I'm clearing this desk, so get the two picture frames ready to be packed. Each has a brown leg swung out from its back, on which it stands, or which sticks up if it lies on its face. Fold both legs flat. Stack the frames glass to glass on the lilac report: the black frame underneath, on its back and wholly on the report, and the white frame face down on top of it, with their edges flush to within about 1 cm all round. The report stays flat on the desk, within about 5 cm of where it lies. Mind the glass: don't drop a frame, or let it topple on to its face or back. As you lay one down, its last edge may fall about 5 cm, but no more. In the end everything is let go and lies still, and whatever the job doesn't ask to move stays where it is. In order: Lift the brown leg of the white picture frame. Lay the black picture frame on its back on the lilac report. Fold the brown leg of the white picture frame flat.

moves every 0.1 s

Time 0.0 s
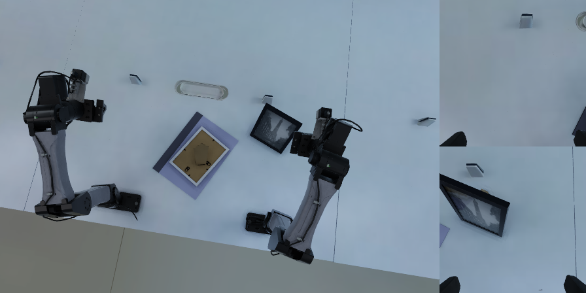C576 R572737317506588547599501486092 L394738341505589545599500488092

R498503503499496501500 L511503503498500498500
R497505505498491502500 L522506507495499497500
R495508507497487502500 L531509510493499495500
R493508508497485503500 L532509510493497494500
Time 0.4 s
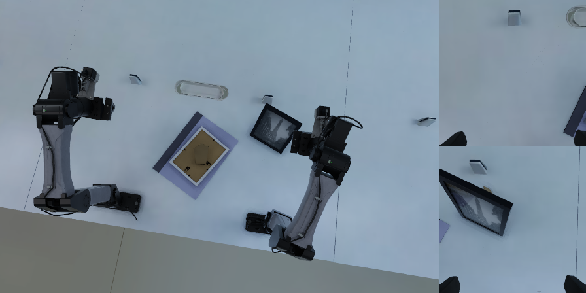C576 R571740318502589545600501492092 L402742344509592539599496485092

R493507508498483503500 L534505508494495494500
R494507508498482503500 L538502506494495494500
R494506508498481503500 L541502506494495495500
R494503506499485502500 L530501504495494496500
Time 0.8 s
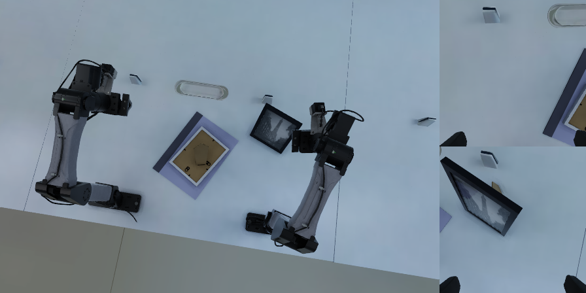C576 R571744322494591542600503507092 L415745347514594532598490485092

R494501505500484502500 L529503500494494497500
R494501504501484503500 L531503498493493497500
R495503506500482504500 L539505497492494497500
R494502505500485503500 L529505496493495498500
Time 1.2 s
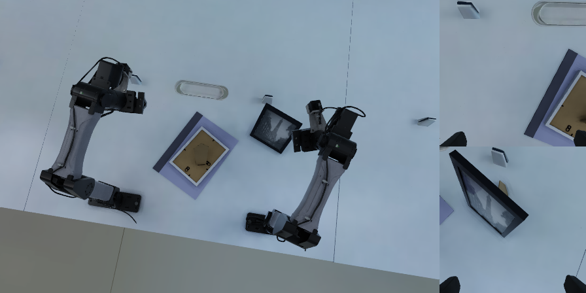C576 R571746324488591540598504521092 L427748348516595527598487488092

R493502505500484504500 L527506493493494499500
R493501504501483504500 L529505490493494500500
R494503505501482505500 L537507489492495500500
R494502503501485504500 L529506490493495500500
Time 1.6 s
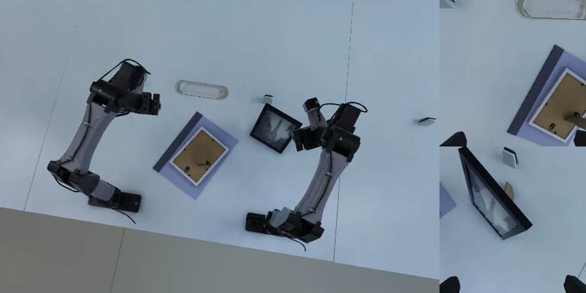C576 R571748327481590538594505534092 L438751346517596521598485490092

R493502504502484505495 L526507488493494501500
R493501504503483505495 L527506486493494502500
R494502506503482506500 L534507484493494502500
R494501504502485506500 L527506486494495502500
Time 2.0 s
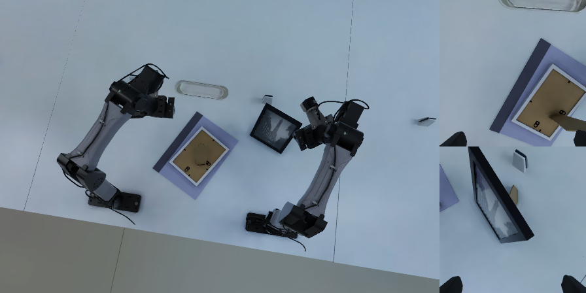C576 R571751329474589537588506547088 L450755343517597516598484493092

R493501503502485506500 L523509484493494503500
R492500503503484506500 L524508482494494504500
R493502504504483507500 L529509480493494504500
R493501503503486507500 L524507481494496504500
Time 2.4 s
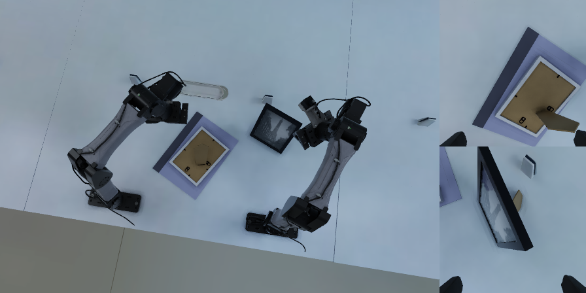C576 R571753332467588535581507558088 L460759338516598512599485495092

R493501502504486507500 L521508480494495505495
R493500503505485508500 L520509477494494505495
R494500504506483508500 L525510474494494506500
R494500503504486508500 L519509477495495506500
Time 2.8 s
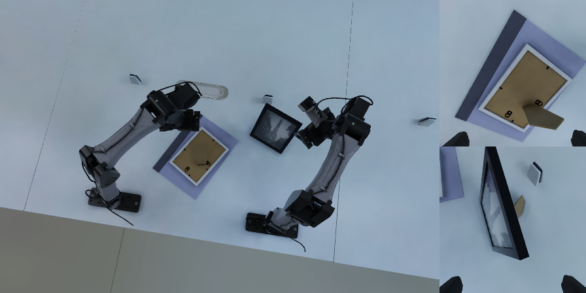C576 R572756334460585535573506569088 L470762332513599507599487498088

R493500503505486508495 L517509477496495506500
R492499502506486508495 L515509476496494507500
R493499502506486509500 L516509475496494507500
R494499502505488509500 L516510475496495507500
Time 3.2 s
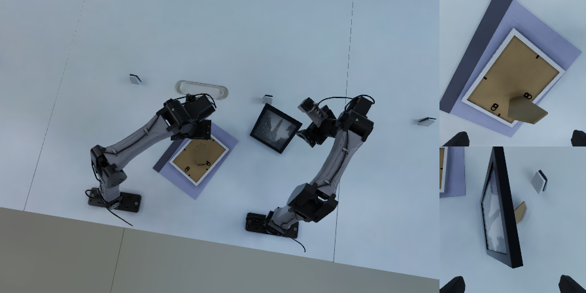C576 R572758336454582534563504577083 L478766325511599505599489500088

R493497500504491508500 L505506484497496506500
R493496499503492507500 L501503487498496506500
R493496498502493506500 L500502488498496505500
R495498498502494506500 L501503487498497506500
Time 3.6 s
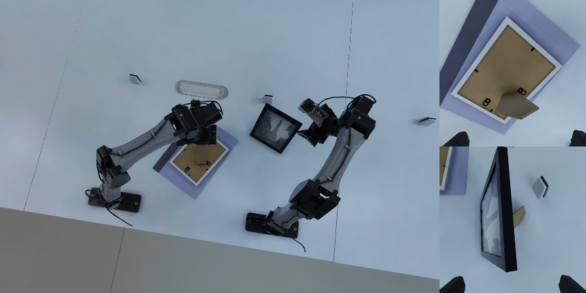C576 R573759337451580534558501582083 L482768322509599504600490503088

R495498497501495506500 L501504486498498506500
R495498497501495507500 L500503489498498506500
R494498498500495507500 L499502490499497506500
R494499498500496507500 L498502491499497505500
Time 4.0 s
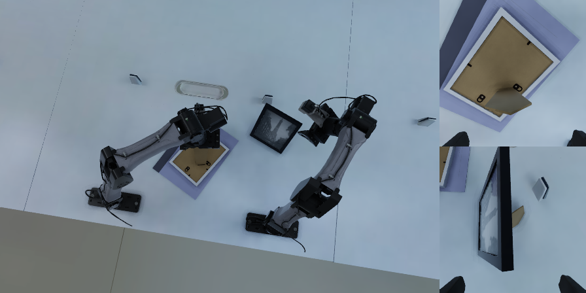C576 R574760338450580534554499584083 L484769319508600503600491503088

R495497497500496506500 L498502490499498506500
R494496496500497506500 L497502491498498506500
R494496496499497506500 L496502493499499506500
R493495496498498507500 L493501495499499505500
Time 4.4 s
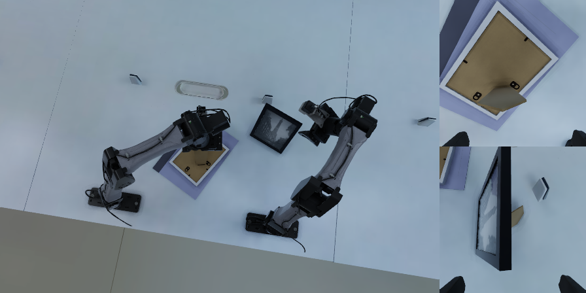C576 R574760338449579533552497585083 L486770317508600503600492504088

R493495496498499507500 L492500496499499505500
R492495496498499507500 L491500496499499505500
R492494495498500507500 L491499496499499505500
R493495496498500506500 L492499496499499505500
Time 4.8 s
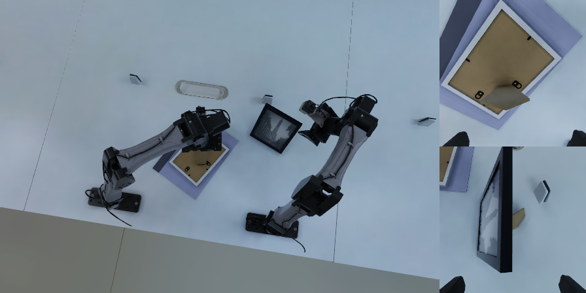C576 R573760338447578533551499586083 L485770317506600502600494505088

R495497496498500505500 L495499497499499504500
R496499497498500503500 L497500498
R498500498 L498502499
hold
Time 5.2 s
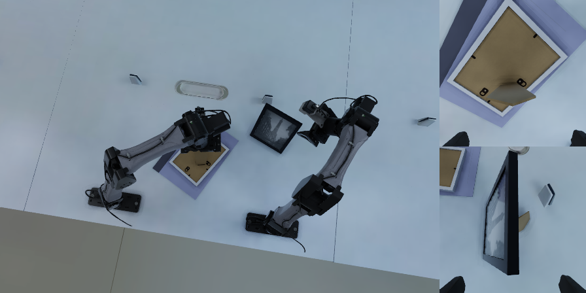C576 R572759337444577531551502586083 L484769316503600501600497506088

hold
hold
hold
R492509503496500503500 L505514502501500498500
R484517505492499506500 L509528504
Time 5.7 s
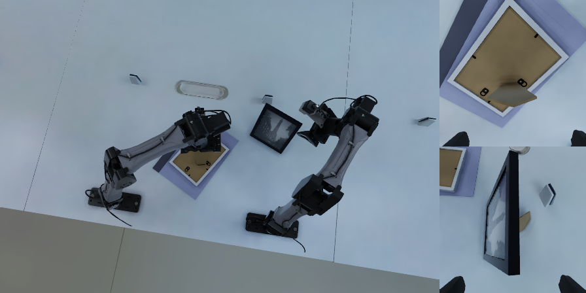C576 R572760337443576531551504586083 L484771316502600501600498506088

R481520505490500507500 L511534505501500497500
R477522504488500508500 L511537505501500497500
R476521501487501508500 L509540504501500497500
R480520499489501507500 L507535502
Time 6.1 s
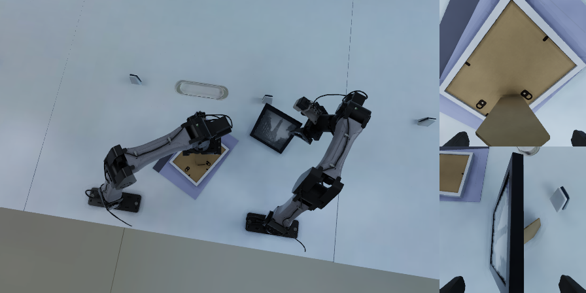C576 R567765339438575523549514586083 L483783316499600499600501506088

R484516496490501505494 L503531500500500499500
R488511495493502504494 L502527499500500500500
R490507493495502503479 L501521499
R490506492495501502482 L501515500
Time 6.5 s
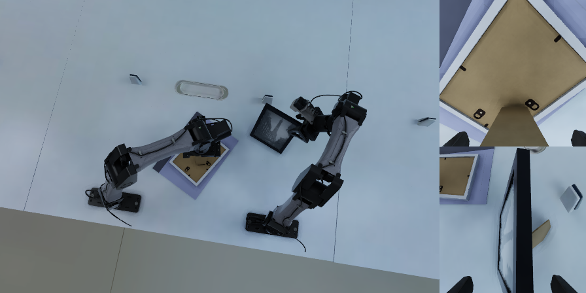C576 R564767338436574519549520585065 L483789315497600499600503506088

R490502492497501501474 L503509501501500498471
R490500492498501501482 L502507502501500498471
R490499492498500500474 L499507500500500499460
R491496493500500500482 L497506498499500500460
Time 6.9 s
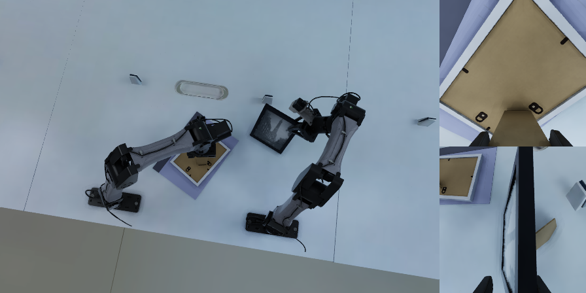C576 R563769337435574517549523584031 L482790315497600499600503506052

R492494494500500499474 L494494496498500502460
R492494493500500499482 L490484494497500504460
R492491493502500499484 L490470499498500502460
R496490497506499496487 L492458506499499500490
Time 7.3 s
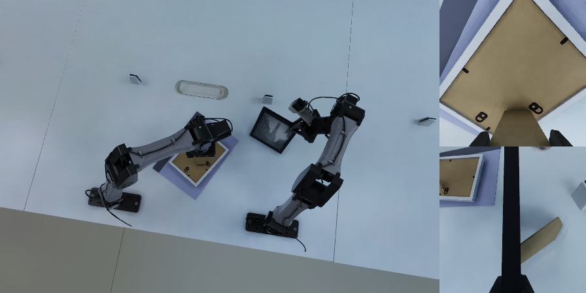C576 R562768336434573516550526583014 L482787315495600498600505506052

R494478500510500495488 L485460517500499498490
R493466503514500494488 L475467526500499498490
R492460504515501494490 L467476528
R486457513515503497490 L462476528500500499490
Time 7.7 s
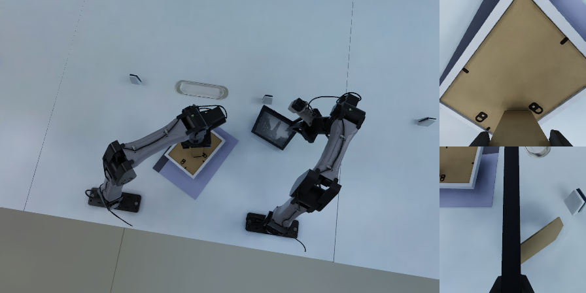C576 R562763336437575521550518584014 L477781323495600498599505510052

R480457522513505501490 L463473525501502497490
R475457529512507504490 L461471525502503496490
R478463524511506505490 L467472516502503496490
R474466525508508509490 L463476513501503497490
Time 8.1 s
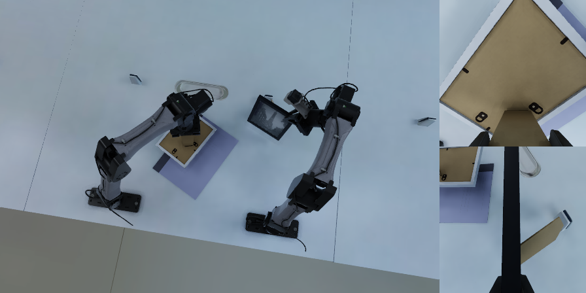C576 R556756342437573527553515583014 L468778332498600499599503511052

R469469526506509512490 L460480511500503498490
R462467531505509514490 L454481514
R467469527506507512490 L461481512
R467470525505507513490 L461481509501502497490
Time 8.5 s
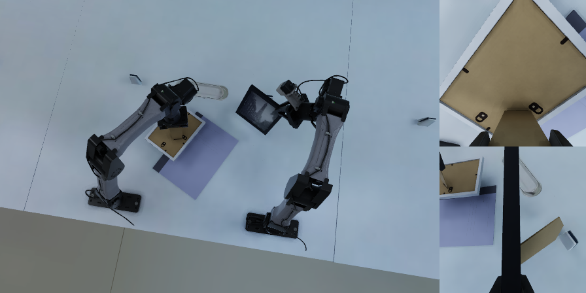C576 R547752347432568529557522579014 L457776338497600498599503512052

R466473524503507515490 L460483506502503497490
R460474525502507517490 L455483507502502497490
R465476521503505515490 L464483508503502497490
R464478518502504516490 L464485507503502496490
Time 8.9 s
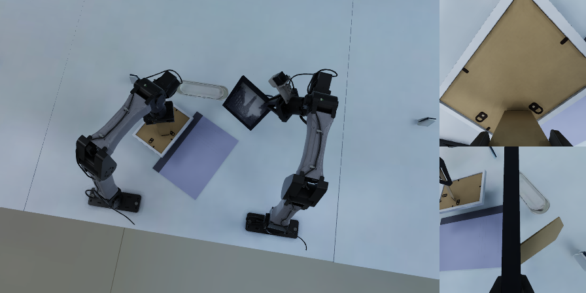C576 R537749352427561530558532575014 L445775341497600497599503514052

R463481515501504516490 L462488505503503497490
R457483514499503518490 L455489505503503497490
R463483510501502515490 L465487507505502496490
R463479508501501516490 L466488506506503496490
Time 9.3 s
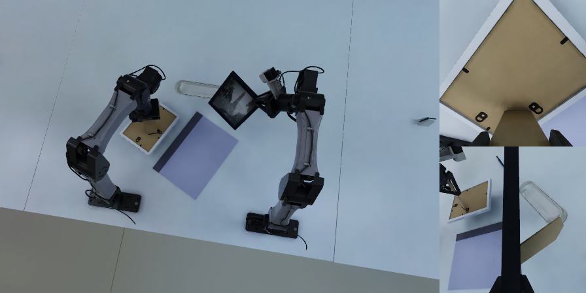C576 R527750354422555528556545569014 L432775343497600495599504515052

R463479505501501516490 L465491504506503496490
R458478503500500517490 L458493504506503496490
R464477501502499515490 L465492504506502496490
R461474498502498516490 L473491501506503496490
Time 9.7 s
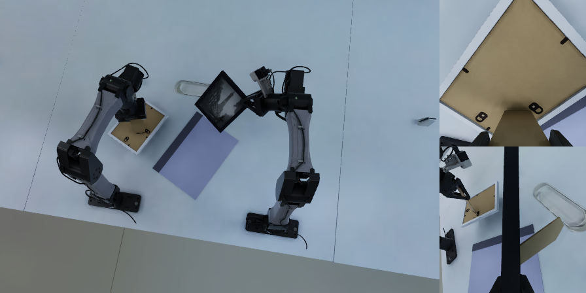C576 R517752354416550523552558563014 L420776343497600494598504517052

R458474495501498518490 L479492497505504497490
R457475492501497518490 L481493495504504497490
R453475487499495518490 L485492497504502497490
R454473486499494519490 L492491499505502497490
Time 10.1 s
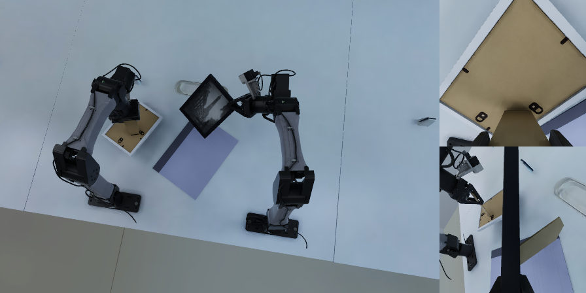C576 R505755352411542516544571555014 L415777342497600493599504515052

R460473486500495518490 L497490500506502497490
R460476481499494518490 L498490500506502497490
R461477478498493517490 L498490500506502497490
R463476478500492516490 L498490500506502497490
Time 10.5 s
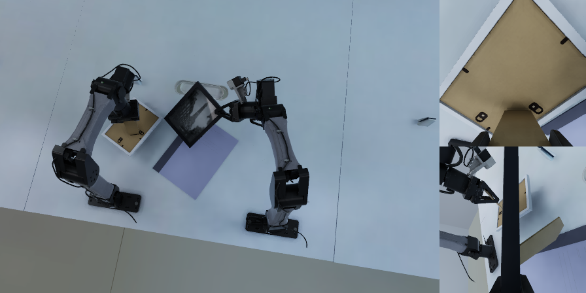C576 R494759346406534508534583545014 L415776342498600495599503514052

R463478476499491516490 L498491500505501498490
R465480473498490516490 L500494501503500498490
R469480473499491515490
R470482470498490515490 L501502501
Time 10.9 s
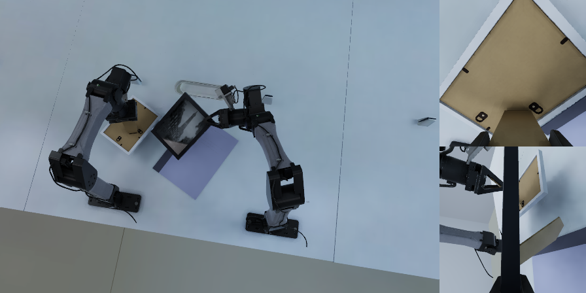C576 R485764338404527497525591533014 L414774342499600499599501513052

R471483468498489515490 L501502501
R474481471500489514490
R476483470500488513490
R479485471500489512490
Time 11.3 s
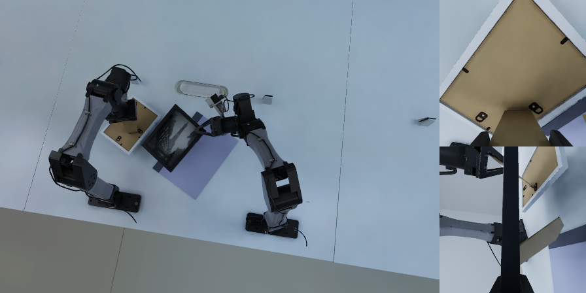C576 R477767330403520487516596523014 L414774342499600499599501513052

R482489471499489511490
R485490476500491509490
R489490481501493508490
R492492484501494507490
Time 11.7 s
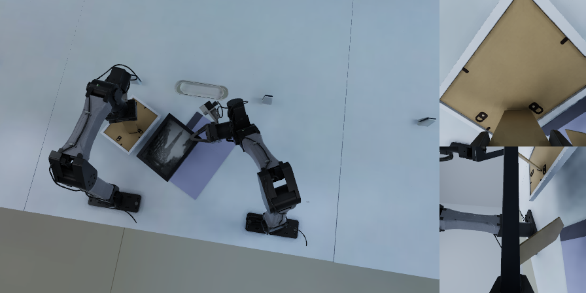C576 R474769324403516481513598516014 L414774342499600499599501513052

R494495485500495506490
R493495486500495505490
R494495487501495505490
R494496488501495505490
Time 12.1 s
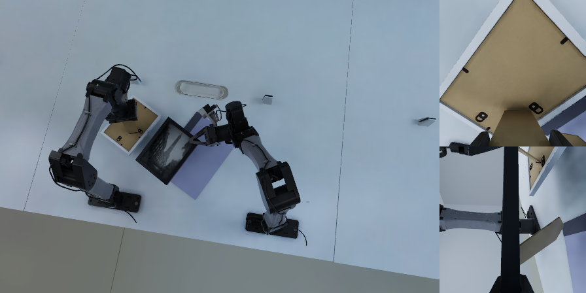C576 R473771322403515479513599511014 L414774342499600499599501513052

R495498488501495505490
R494499487500495504490
R495498488501495504490
R496495490503495505490
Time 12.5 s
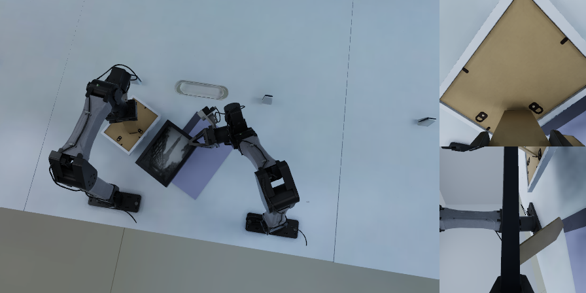C576 R472773320404515477513599508014 L414774342499600499599501513052

R497494492503496505490
R497493492503496505490
R497493492504496505490
R497493492504496505490
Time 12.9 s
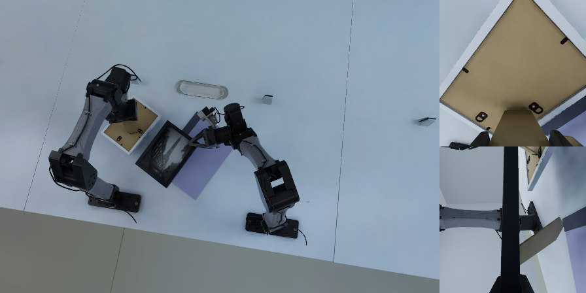C576 R472773319404514476513599507014 L414774342499600499599501513052

R497493493504497505490
R498492496504498504490
R499492500505499503490
R499492502505500502490
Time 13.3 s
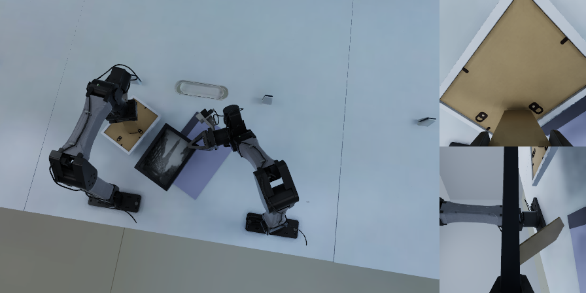C576 R472773318404512474510599508014 L414775342499600499599501513052

R500494502504500502490
R500495502503500501490
R500496501
R500497501
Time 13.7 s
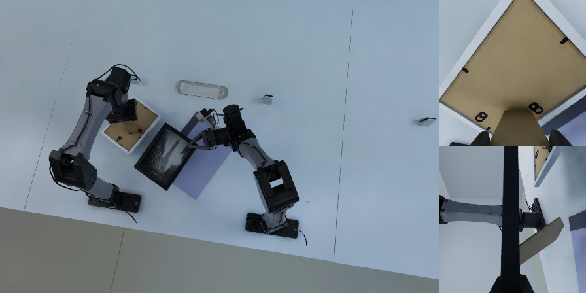C576 R471772318404511474509599510013 L414775342499600499599501513052

R500497501
R500497501
R500497501
R500497501
R500497501
R500497501
R500497502
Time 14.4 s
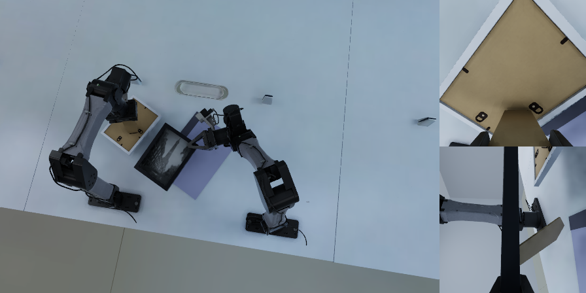C576 R472772318404511474509599510013 L414775342499600499599501513052

R500497502
R500498502
hold
hold
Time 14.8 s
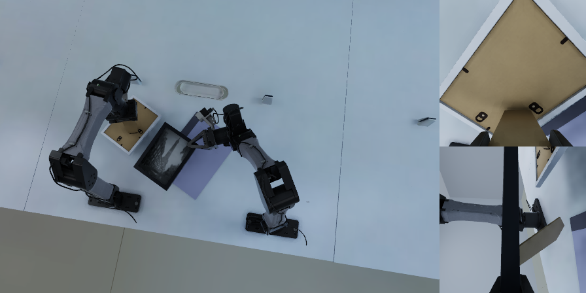C576 R471771318404511474509599510013 L414775342499600499599501513052

hold
R500505501505501503490
R499508501509502505490
R501516498504502503490
R505524493495501499490
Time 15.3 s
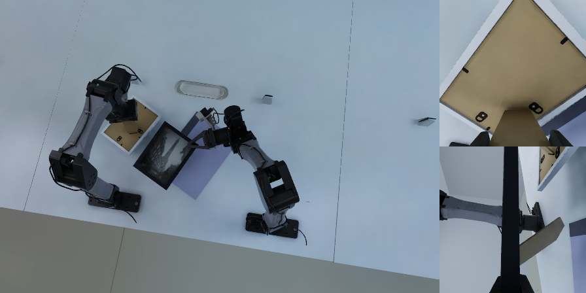C576 R471771318404509475505598517013 L414775342499600499599501513052

R507527492488501496490
R508532489484500494490
R512534489485500493490
R517533491489500494490
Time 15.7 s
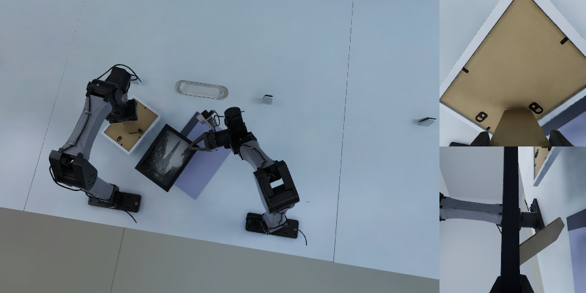C576 R473774317404511475508599512013 L414775342499600499599501513052

R520532493492501494490
R520528495495500495490
R518525495496499496490
R517524496497499497490
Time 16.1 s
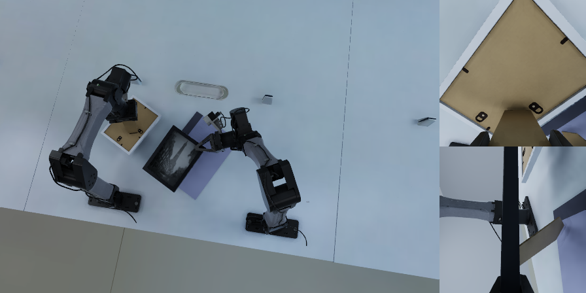C576 R478777317404514476511598513013 L414775342499600499599501513052

R518527495497499496490
R518530494496499496490
R519531496497499495490
R520533497499499495490
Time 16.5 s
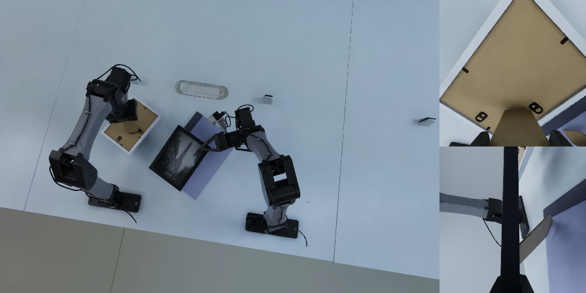C576 R483781318404517477512597519013 L414775342499600499599501513052

R520535499500499495490
R519536499502499495490
R517537498501499494490
R515536498501499494490
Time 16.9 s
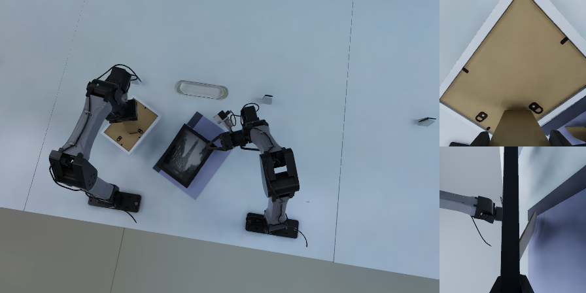C576 R488786321405521478514595528013 L414775342499600499599501513052

R512533498499499495490
R511531498498499496490
R508528498498500495490
R506526498499500493490
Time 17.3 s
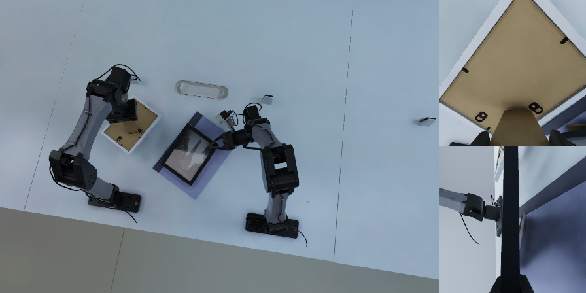C576 R490790323405524480516592535013 L414775342499600499599501513052

R505524496501500492509
R504524495503501490500
R504526495505501489515
R504528495508501487514
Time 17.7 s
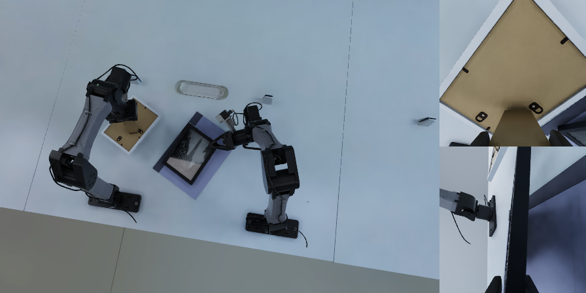C576 R490792324406529482520589542023 L414775342499600499599501514052

R505532496508502486519
R505535495507502486511
R507534490499501487508
R510532487492500489500
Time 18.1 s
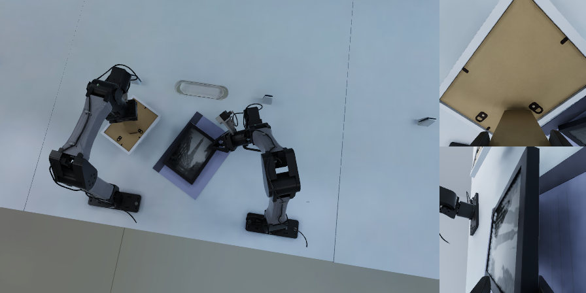C576 R491796325408538487527582550039 L414775342499600499599501514052

R513527490490500491500 L514495498499500500490
R515525496490500493500 L528490495
R517523502490500494500 L539484494498500501490
R515524500490500494500 L531484493
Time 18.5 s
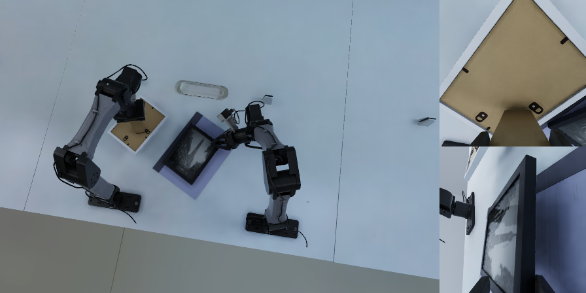C576 R494796328409540487529581551040 L423773342499600499599501511052

R513519495489500494500 L529486491499497501490
R511513491488499495500 L530489488498496501490
R512510492487500495500 L536489488498496501490
R512513492487500495500 L531490491499497501490
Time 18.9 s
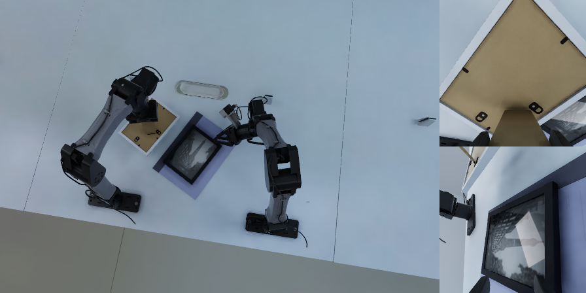C576 R495793331409540487529581552040 L435771341499600499599501510052

R511507489487500495500 L530493489500496500490
R509500488488500494500 L531494486500496500490
R509492489489500494500 L536495484500496500490
R509493489491500494500 L531495487
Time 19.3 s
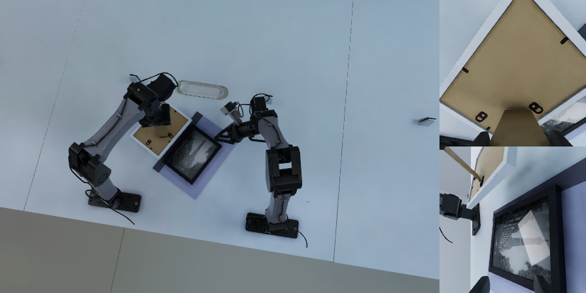C576 R496788331410540486529582550040 L446771337500600500599500510052

R514491491496500494500 L530497486500496500490
R519491491499500493500 L530499484500496500490
R523491492501501492500 L535501482501496500490
R520496492500500492500 L530500484501497500490
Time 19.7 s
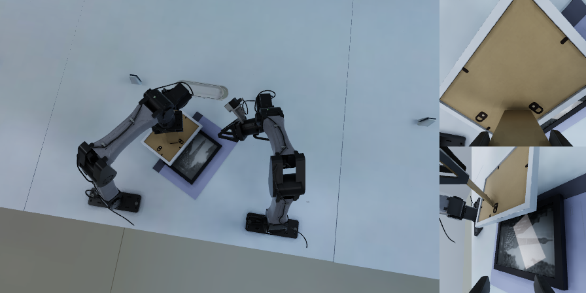C576 R500780333410542490530578555040 L456772331499600498599501511052

R523499489502500492500 L530501484502497499490
R526502488504500491500 L531502485503496498490
R532501486505500491500 L536505482503496497490
R527504485503500492500 L532504486503497497490
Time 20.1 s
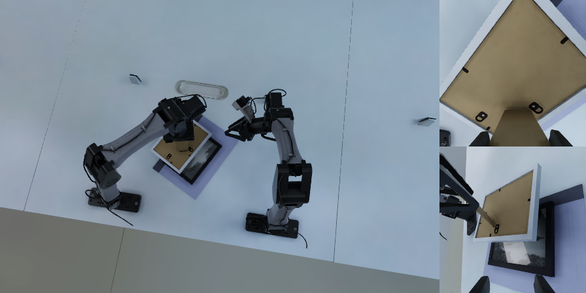C576 R507773334410544498533569565040 L466775324499600499599501511052

R526507482502499491508 L529508483502497498490
R526508480502498490508 L527510481502496499490
R530507478503499490500 L529513475501496499490
R525509479501499491500 L523512479
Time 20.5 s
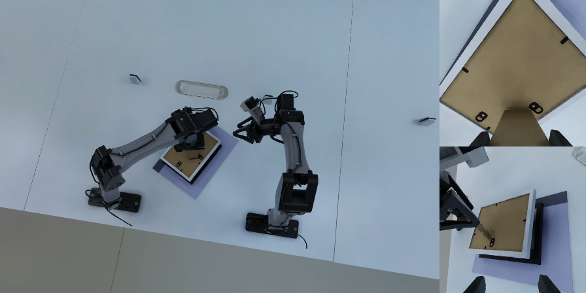C576 R515768333412548506536557574048 L475777317500600500599500511052

R528508475503498490500 L514511486500497501490
R531508470504498489500 L505509492500496502490
R529511471501498490500 L501508495500497502490
R530508468503498488509 L499506497
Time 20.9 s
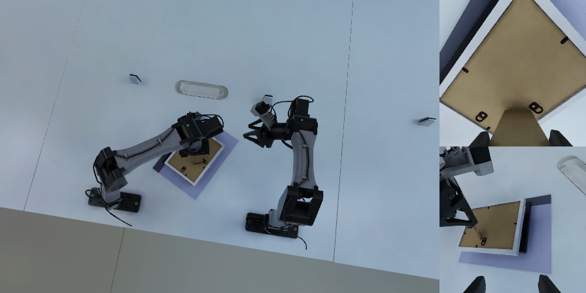C576 R524762330416552515540541582050 L477779314500600499599500514052

R529508465504496487509 L499505497
R524511467501497489500 L499504498
R524511464501497489505 L499503498
R522514463499496489505 L499503498
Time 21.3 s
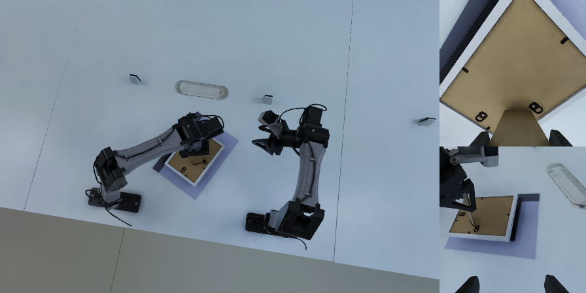C576 R532757325421556524542522588059 L477780314500600499599501514052

R521515463498496489500 L499502499
R518514466498496490505
R513516468497496491505
R509519472493497493500
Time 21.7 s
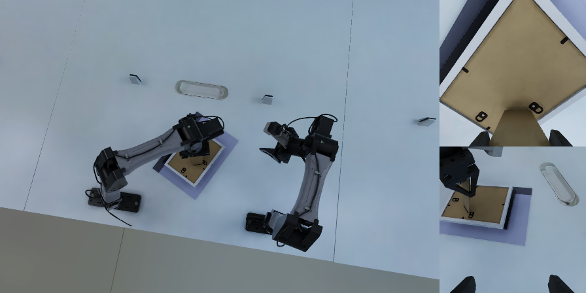C576 R537754319426560530542506590065 L477780314499600499599501514052

R508520474492497495500
R507521477491498496500
R508521477491499496500
R506519478491499496500
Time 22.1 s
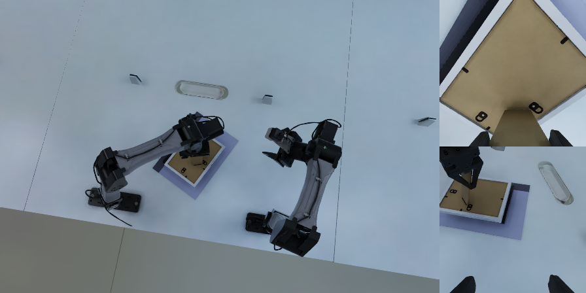C576 R540753317428562533541499591065 L477780314499600499599501514052

R505519479490499497500
R505519481491499497506
R506519482492499497506
R505520483491499498500
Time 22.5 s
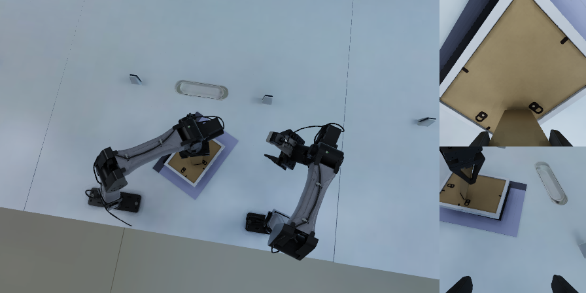C576 R541751315431562536540491591070 L477780314499600499599501514052

R502521484489500499500
R501523485487500500500
R501523486486500501500
R501523486486501501500
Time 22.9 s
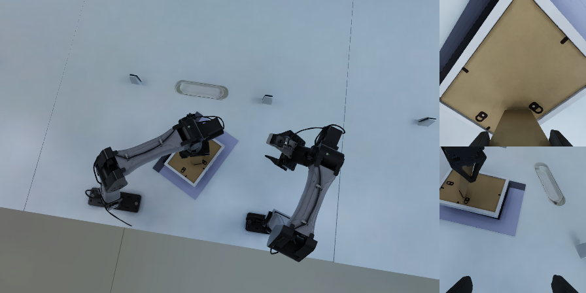C576 R542752314431562537539490591070 L477780314499600499599501514052

R501523486485501501500
R501520489487501501500
R501513493491500501500
R501508497494500501500
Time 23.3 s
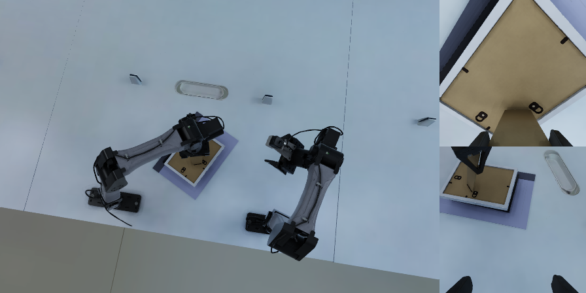C576 R542756311431566530540499592070 L477780314499600499599501514052

R500505499497500501500
hold
hold
hold
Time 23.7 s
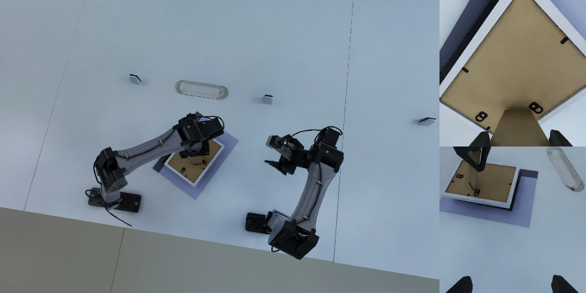C576 R542757311431566529540501592070 L477780314499600499599501514052

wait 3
L498505505
L497509509
L496512511500501500490
L498510512
L498510511
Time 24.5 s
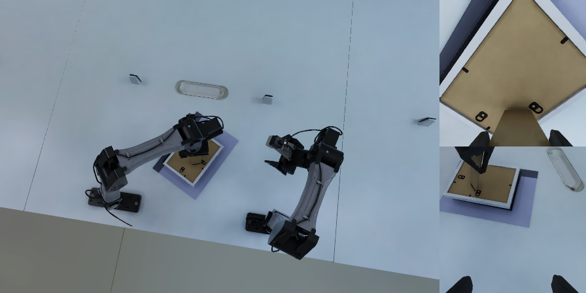C576 R542757311431566529540501592070 L476783315498600499599502514052

L499509509500501500490
L498510506
L498509505
L497509505
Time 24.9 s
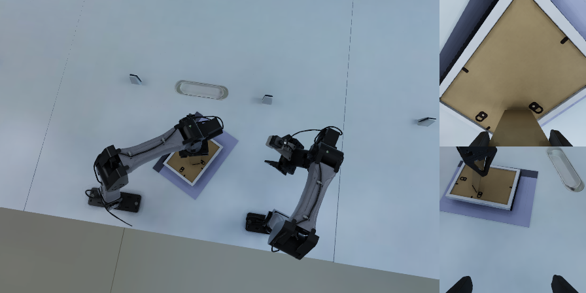C576 R542757311431566529540501592070 L476786315497600498599504513052

L497506505500500500490
L498504506
L498504506
L498504506
L498503506
L498503506
L499503506
L499503505
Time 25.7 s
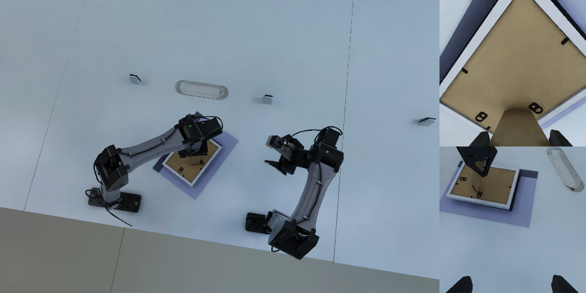C576 R542757311431566529540501592070 L475787315496600498599504513052

L499503504
L500502502
L500502502
L500502501
L500502501
L500502501
L500502501
L500502501
L500501501
L500502501
L500502501
L501500504
L502499506500502500490
L502500507
L503501508
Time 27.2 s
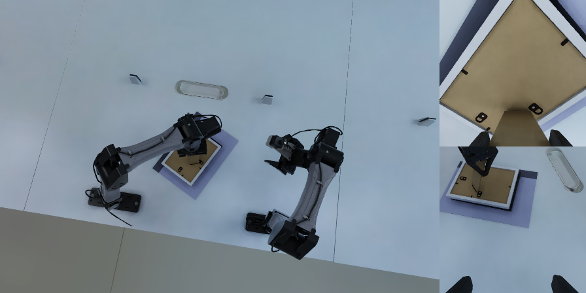C576 R542757311431566529540501592070 L474787316496600497599504513052

L505501508
L506501507
L506501506
L506501506
L506501506
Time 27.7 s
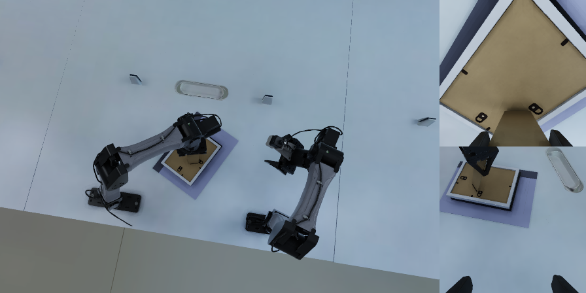C576 R542757311431566529540501592070 L474787316496600497599505513052

L506501506
L504501504
L503501503
L503501502
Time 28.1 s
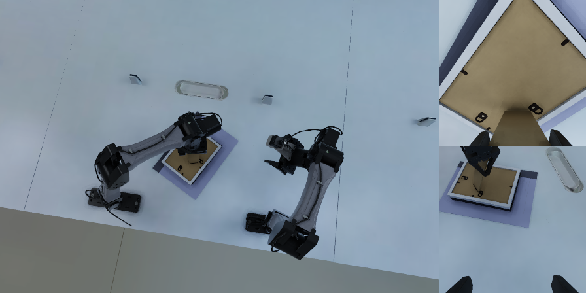C576 R542757311431566529540501592070 L474787317496600497599505511052

L502501502
L502501502
L502501502
L502501502
L502501502
L501501501
L501501501
L501501501
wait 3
L501501501501500500529
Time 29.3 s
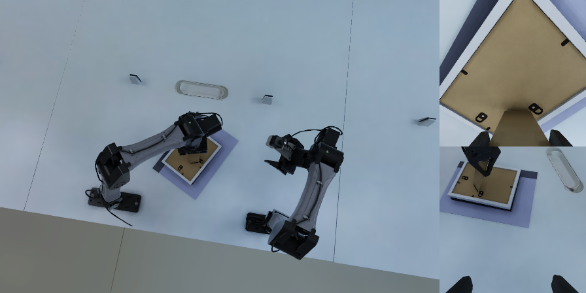C576 R542757311431566529540501592070 L474787317496600497599505511053

L501501501501500500529
L501500500501500500525
L494496492497500501500
L492493490496500501500
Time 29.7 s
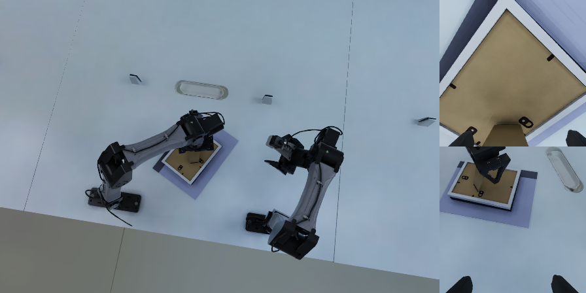C576 R542757311431566529540501592071 L477789321498600502599502511080

L492493489496500502500
L490481478495500504500
L489469468494500506500
L499460469496500502500
L512455473499500496500
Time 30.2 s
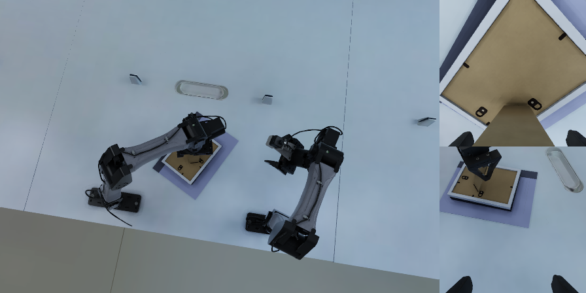C576 R542757311431566529540501592071 L476784315493600499599507511080

L509465482499499495500
L502476488499499497500
L498484491498499498460
L499486493498500498460
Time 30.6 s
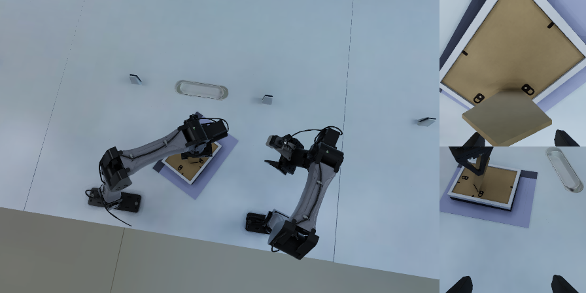C576 R542757311431566529540501592071 L478780313494600500599506512050

L500486493498500497460
L501486494499500497469
L501488494499500497480
L501491495499500497495
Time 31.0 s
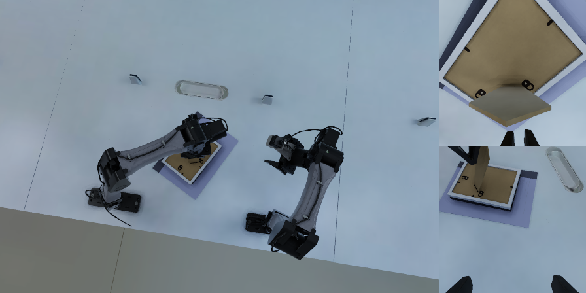C576 R542757311431566529540501592071 L478777312495600499599505512010

L501496496
L501499498
L501501499
L501502500
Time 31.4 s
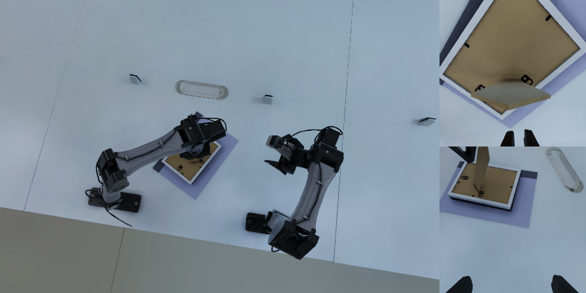C576 R542757311431566529540501592071 L478776311497600498599504512010

L501502501
L501502501
L501502501
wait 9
L499506515
L498510529501500499500
L499510529
L500517536502501499500
L503522539502502498500
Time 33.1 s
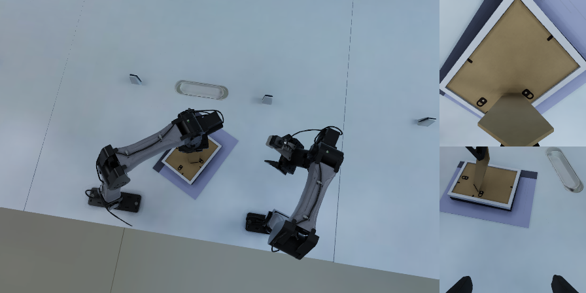C576 R542757311431566529540501592071 L476778318498600499599503514010

L505520532502503498500
L504526534502502498500
L504531534502503498500
L503528528502502499500
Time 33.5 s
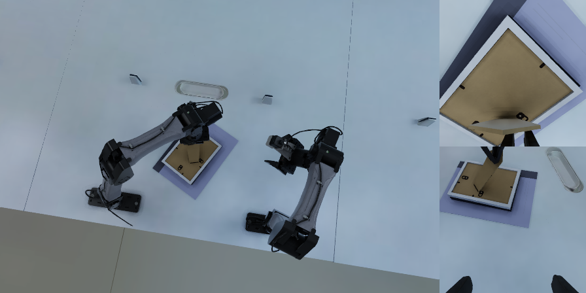C576 R542757311431566529540501592071 L477783327500600500599500514010

L500537526
L498545523
L497539518
L495543514
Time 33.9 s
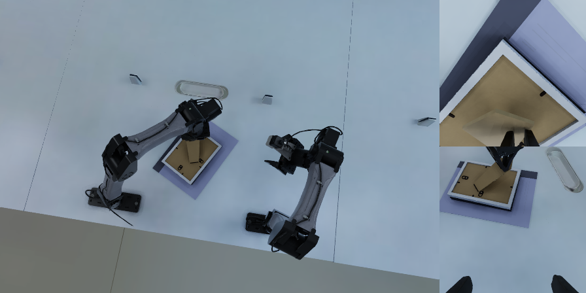C576 R542757311431566529540501592071 L477792332501600501599499513010

L493545510499502502500
L491544505498502504500
L490541503497501504500
L492531503498501504500
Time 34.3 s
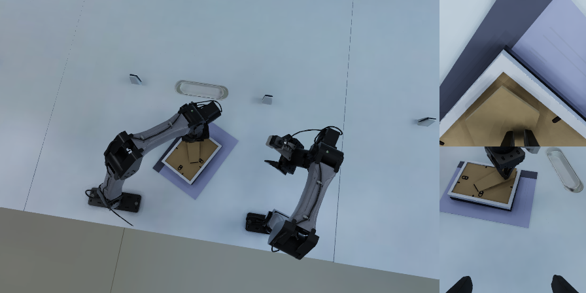C576 R542757311431566529540501592071 L476801332499600499599501513010

L492522503499501503500
L487514498497501505500
L479510492494501508500
L481490494495501507500
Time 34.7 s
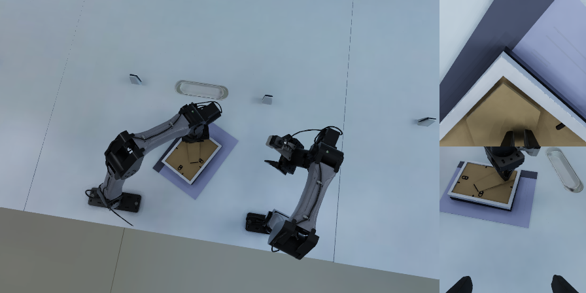C576 R542757311431566529540501592071 L475802331498600498599502512010

L483471496496501506500
L478458501498501503500
L472450505501500500500
L456457501500500501513
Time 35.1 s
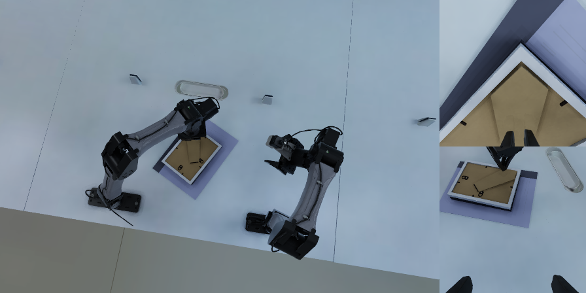C576 R542757311431566529540501592071 L472792332497600498599503513013

L450463497500501502513
L446473493498502503507
L453486490497502505500
L455490491496502505524
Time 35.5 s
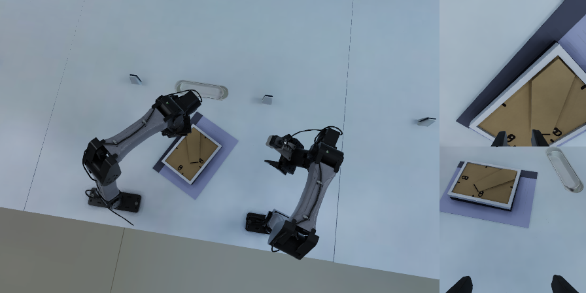C576 R542757311431566529540501592071 L460782332499600499599501514028

L459490491497502505524
L459488491497502504512
L462488492498502503500
L467490492498503503500
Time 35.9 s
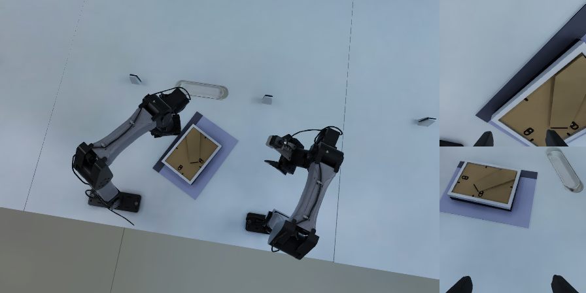C576 R542757311431566529540501592071 L451779331498600498599502514046

L471494492497503504500
L475496493497502504534
L477497494498502503534
L478497495499501503516
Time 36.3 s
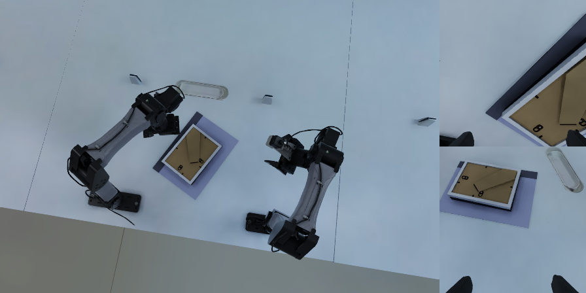C576 R542757311431566529540501592071 L447777331498600498599502513079

L479495496
L480495497499501502500
L480496497
L482498496
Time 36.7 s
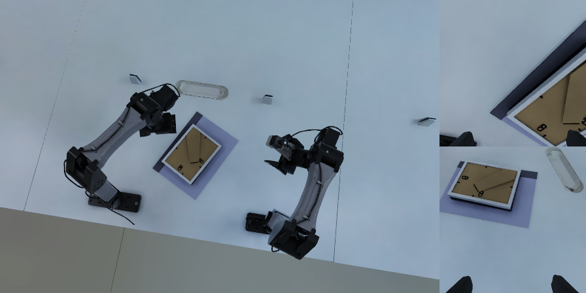C576 R542757311431566529540501592071 L445776331499600499599501513079

L485499494499502502500
L487500494499502502500
L488500494499501503500
L489500495
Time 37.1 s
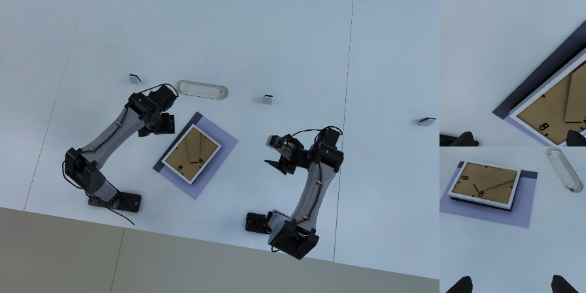C576 R542757311431566529540501592071 L444775331499600499599501512079

L489501495
L490500496
L492500498
L494500500
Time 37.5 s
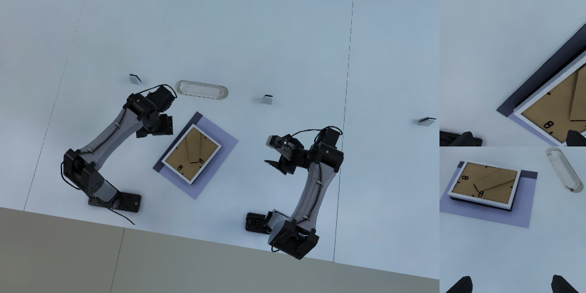C576 R542757311431566529540501592071 L442775330498600498599502512079

L496501500
L498500500
hold
hold
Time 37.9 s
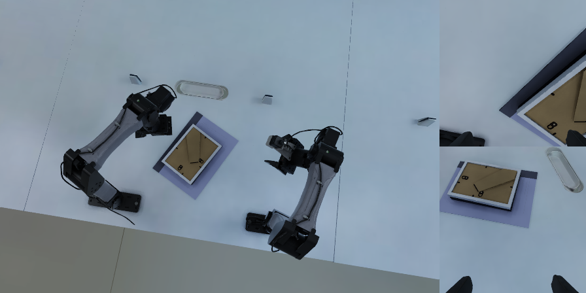C576 R542757311431566529540501592071 L441775330496600498599504512079

hold
hold
hold
hold
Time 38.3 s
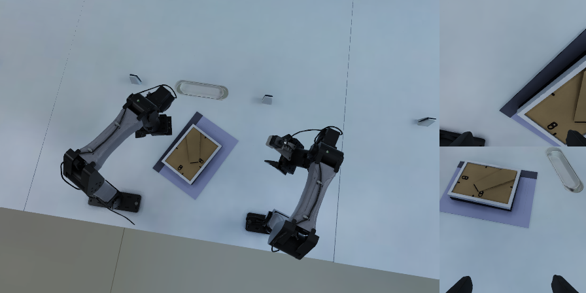C576 R542757311431566529540501592071 L441775330496600498599504512079

hold
hold
hold
hold
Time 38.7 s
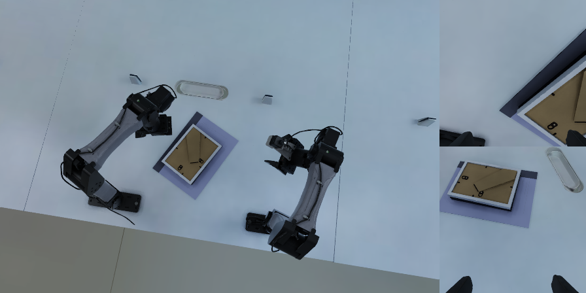C576 R542757311431566529540501592071 L441775330496600498599504512079

hold
hold
hold
hold
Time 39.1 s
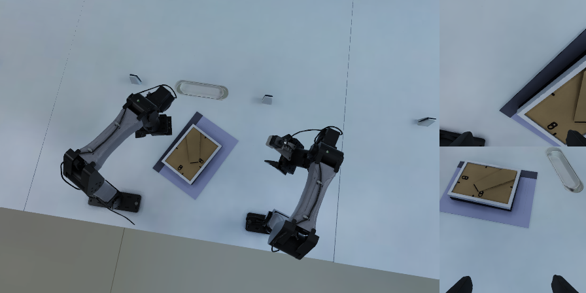C576 R542757311431566529540501592071 L441775330496600498599504512079

done
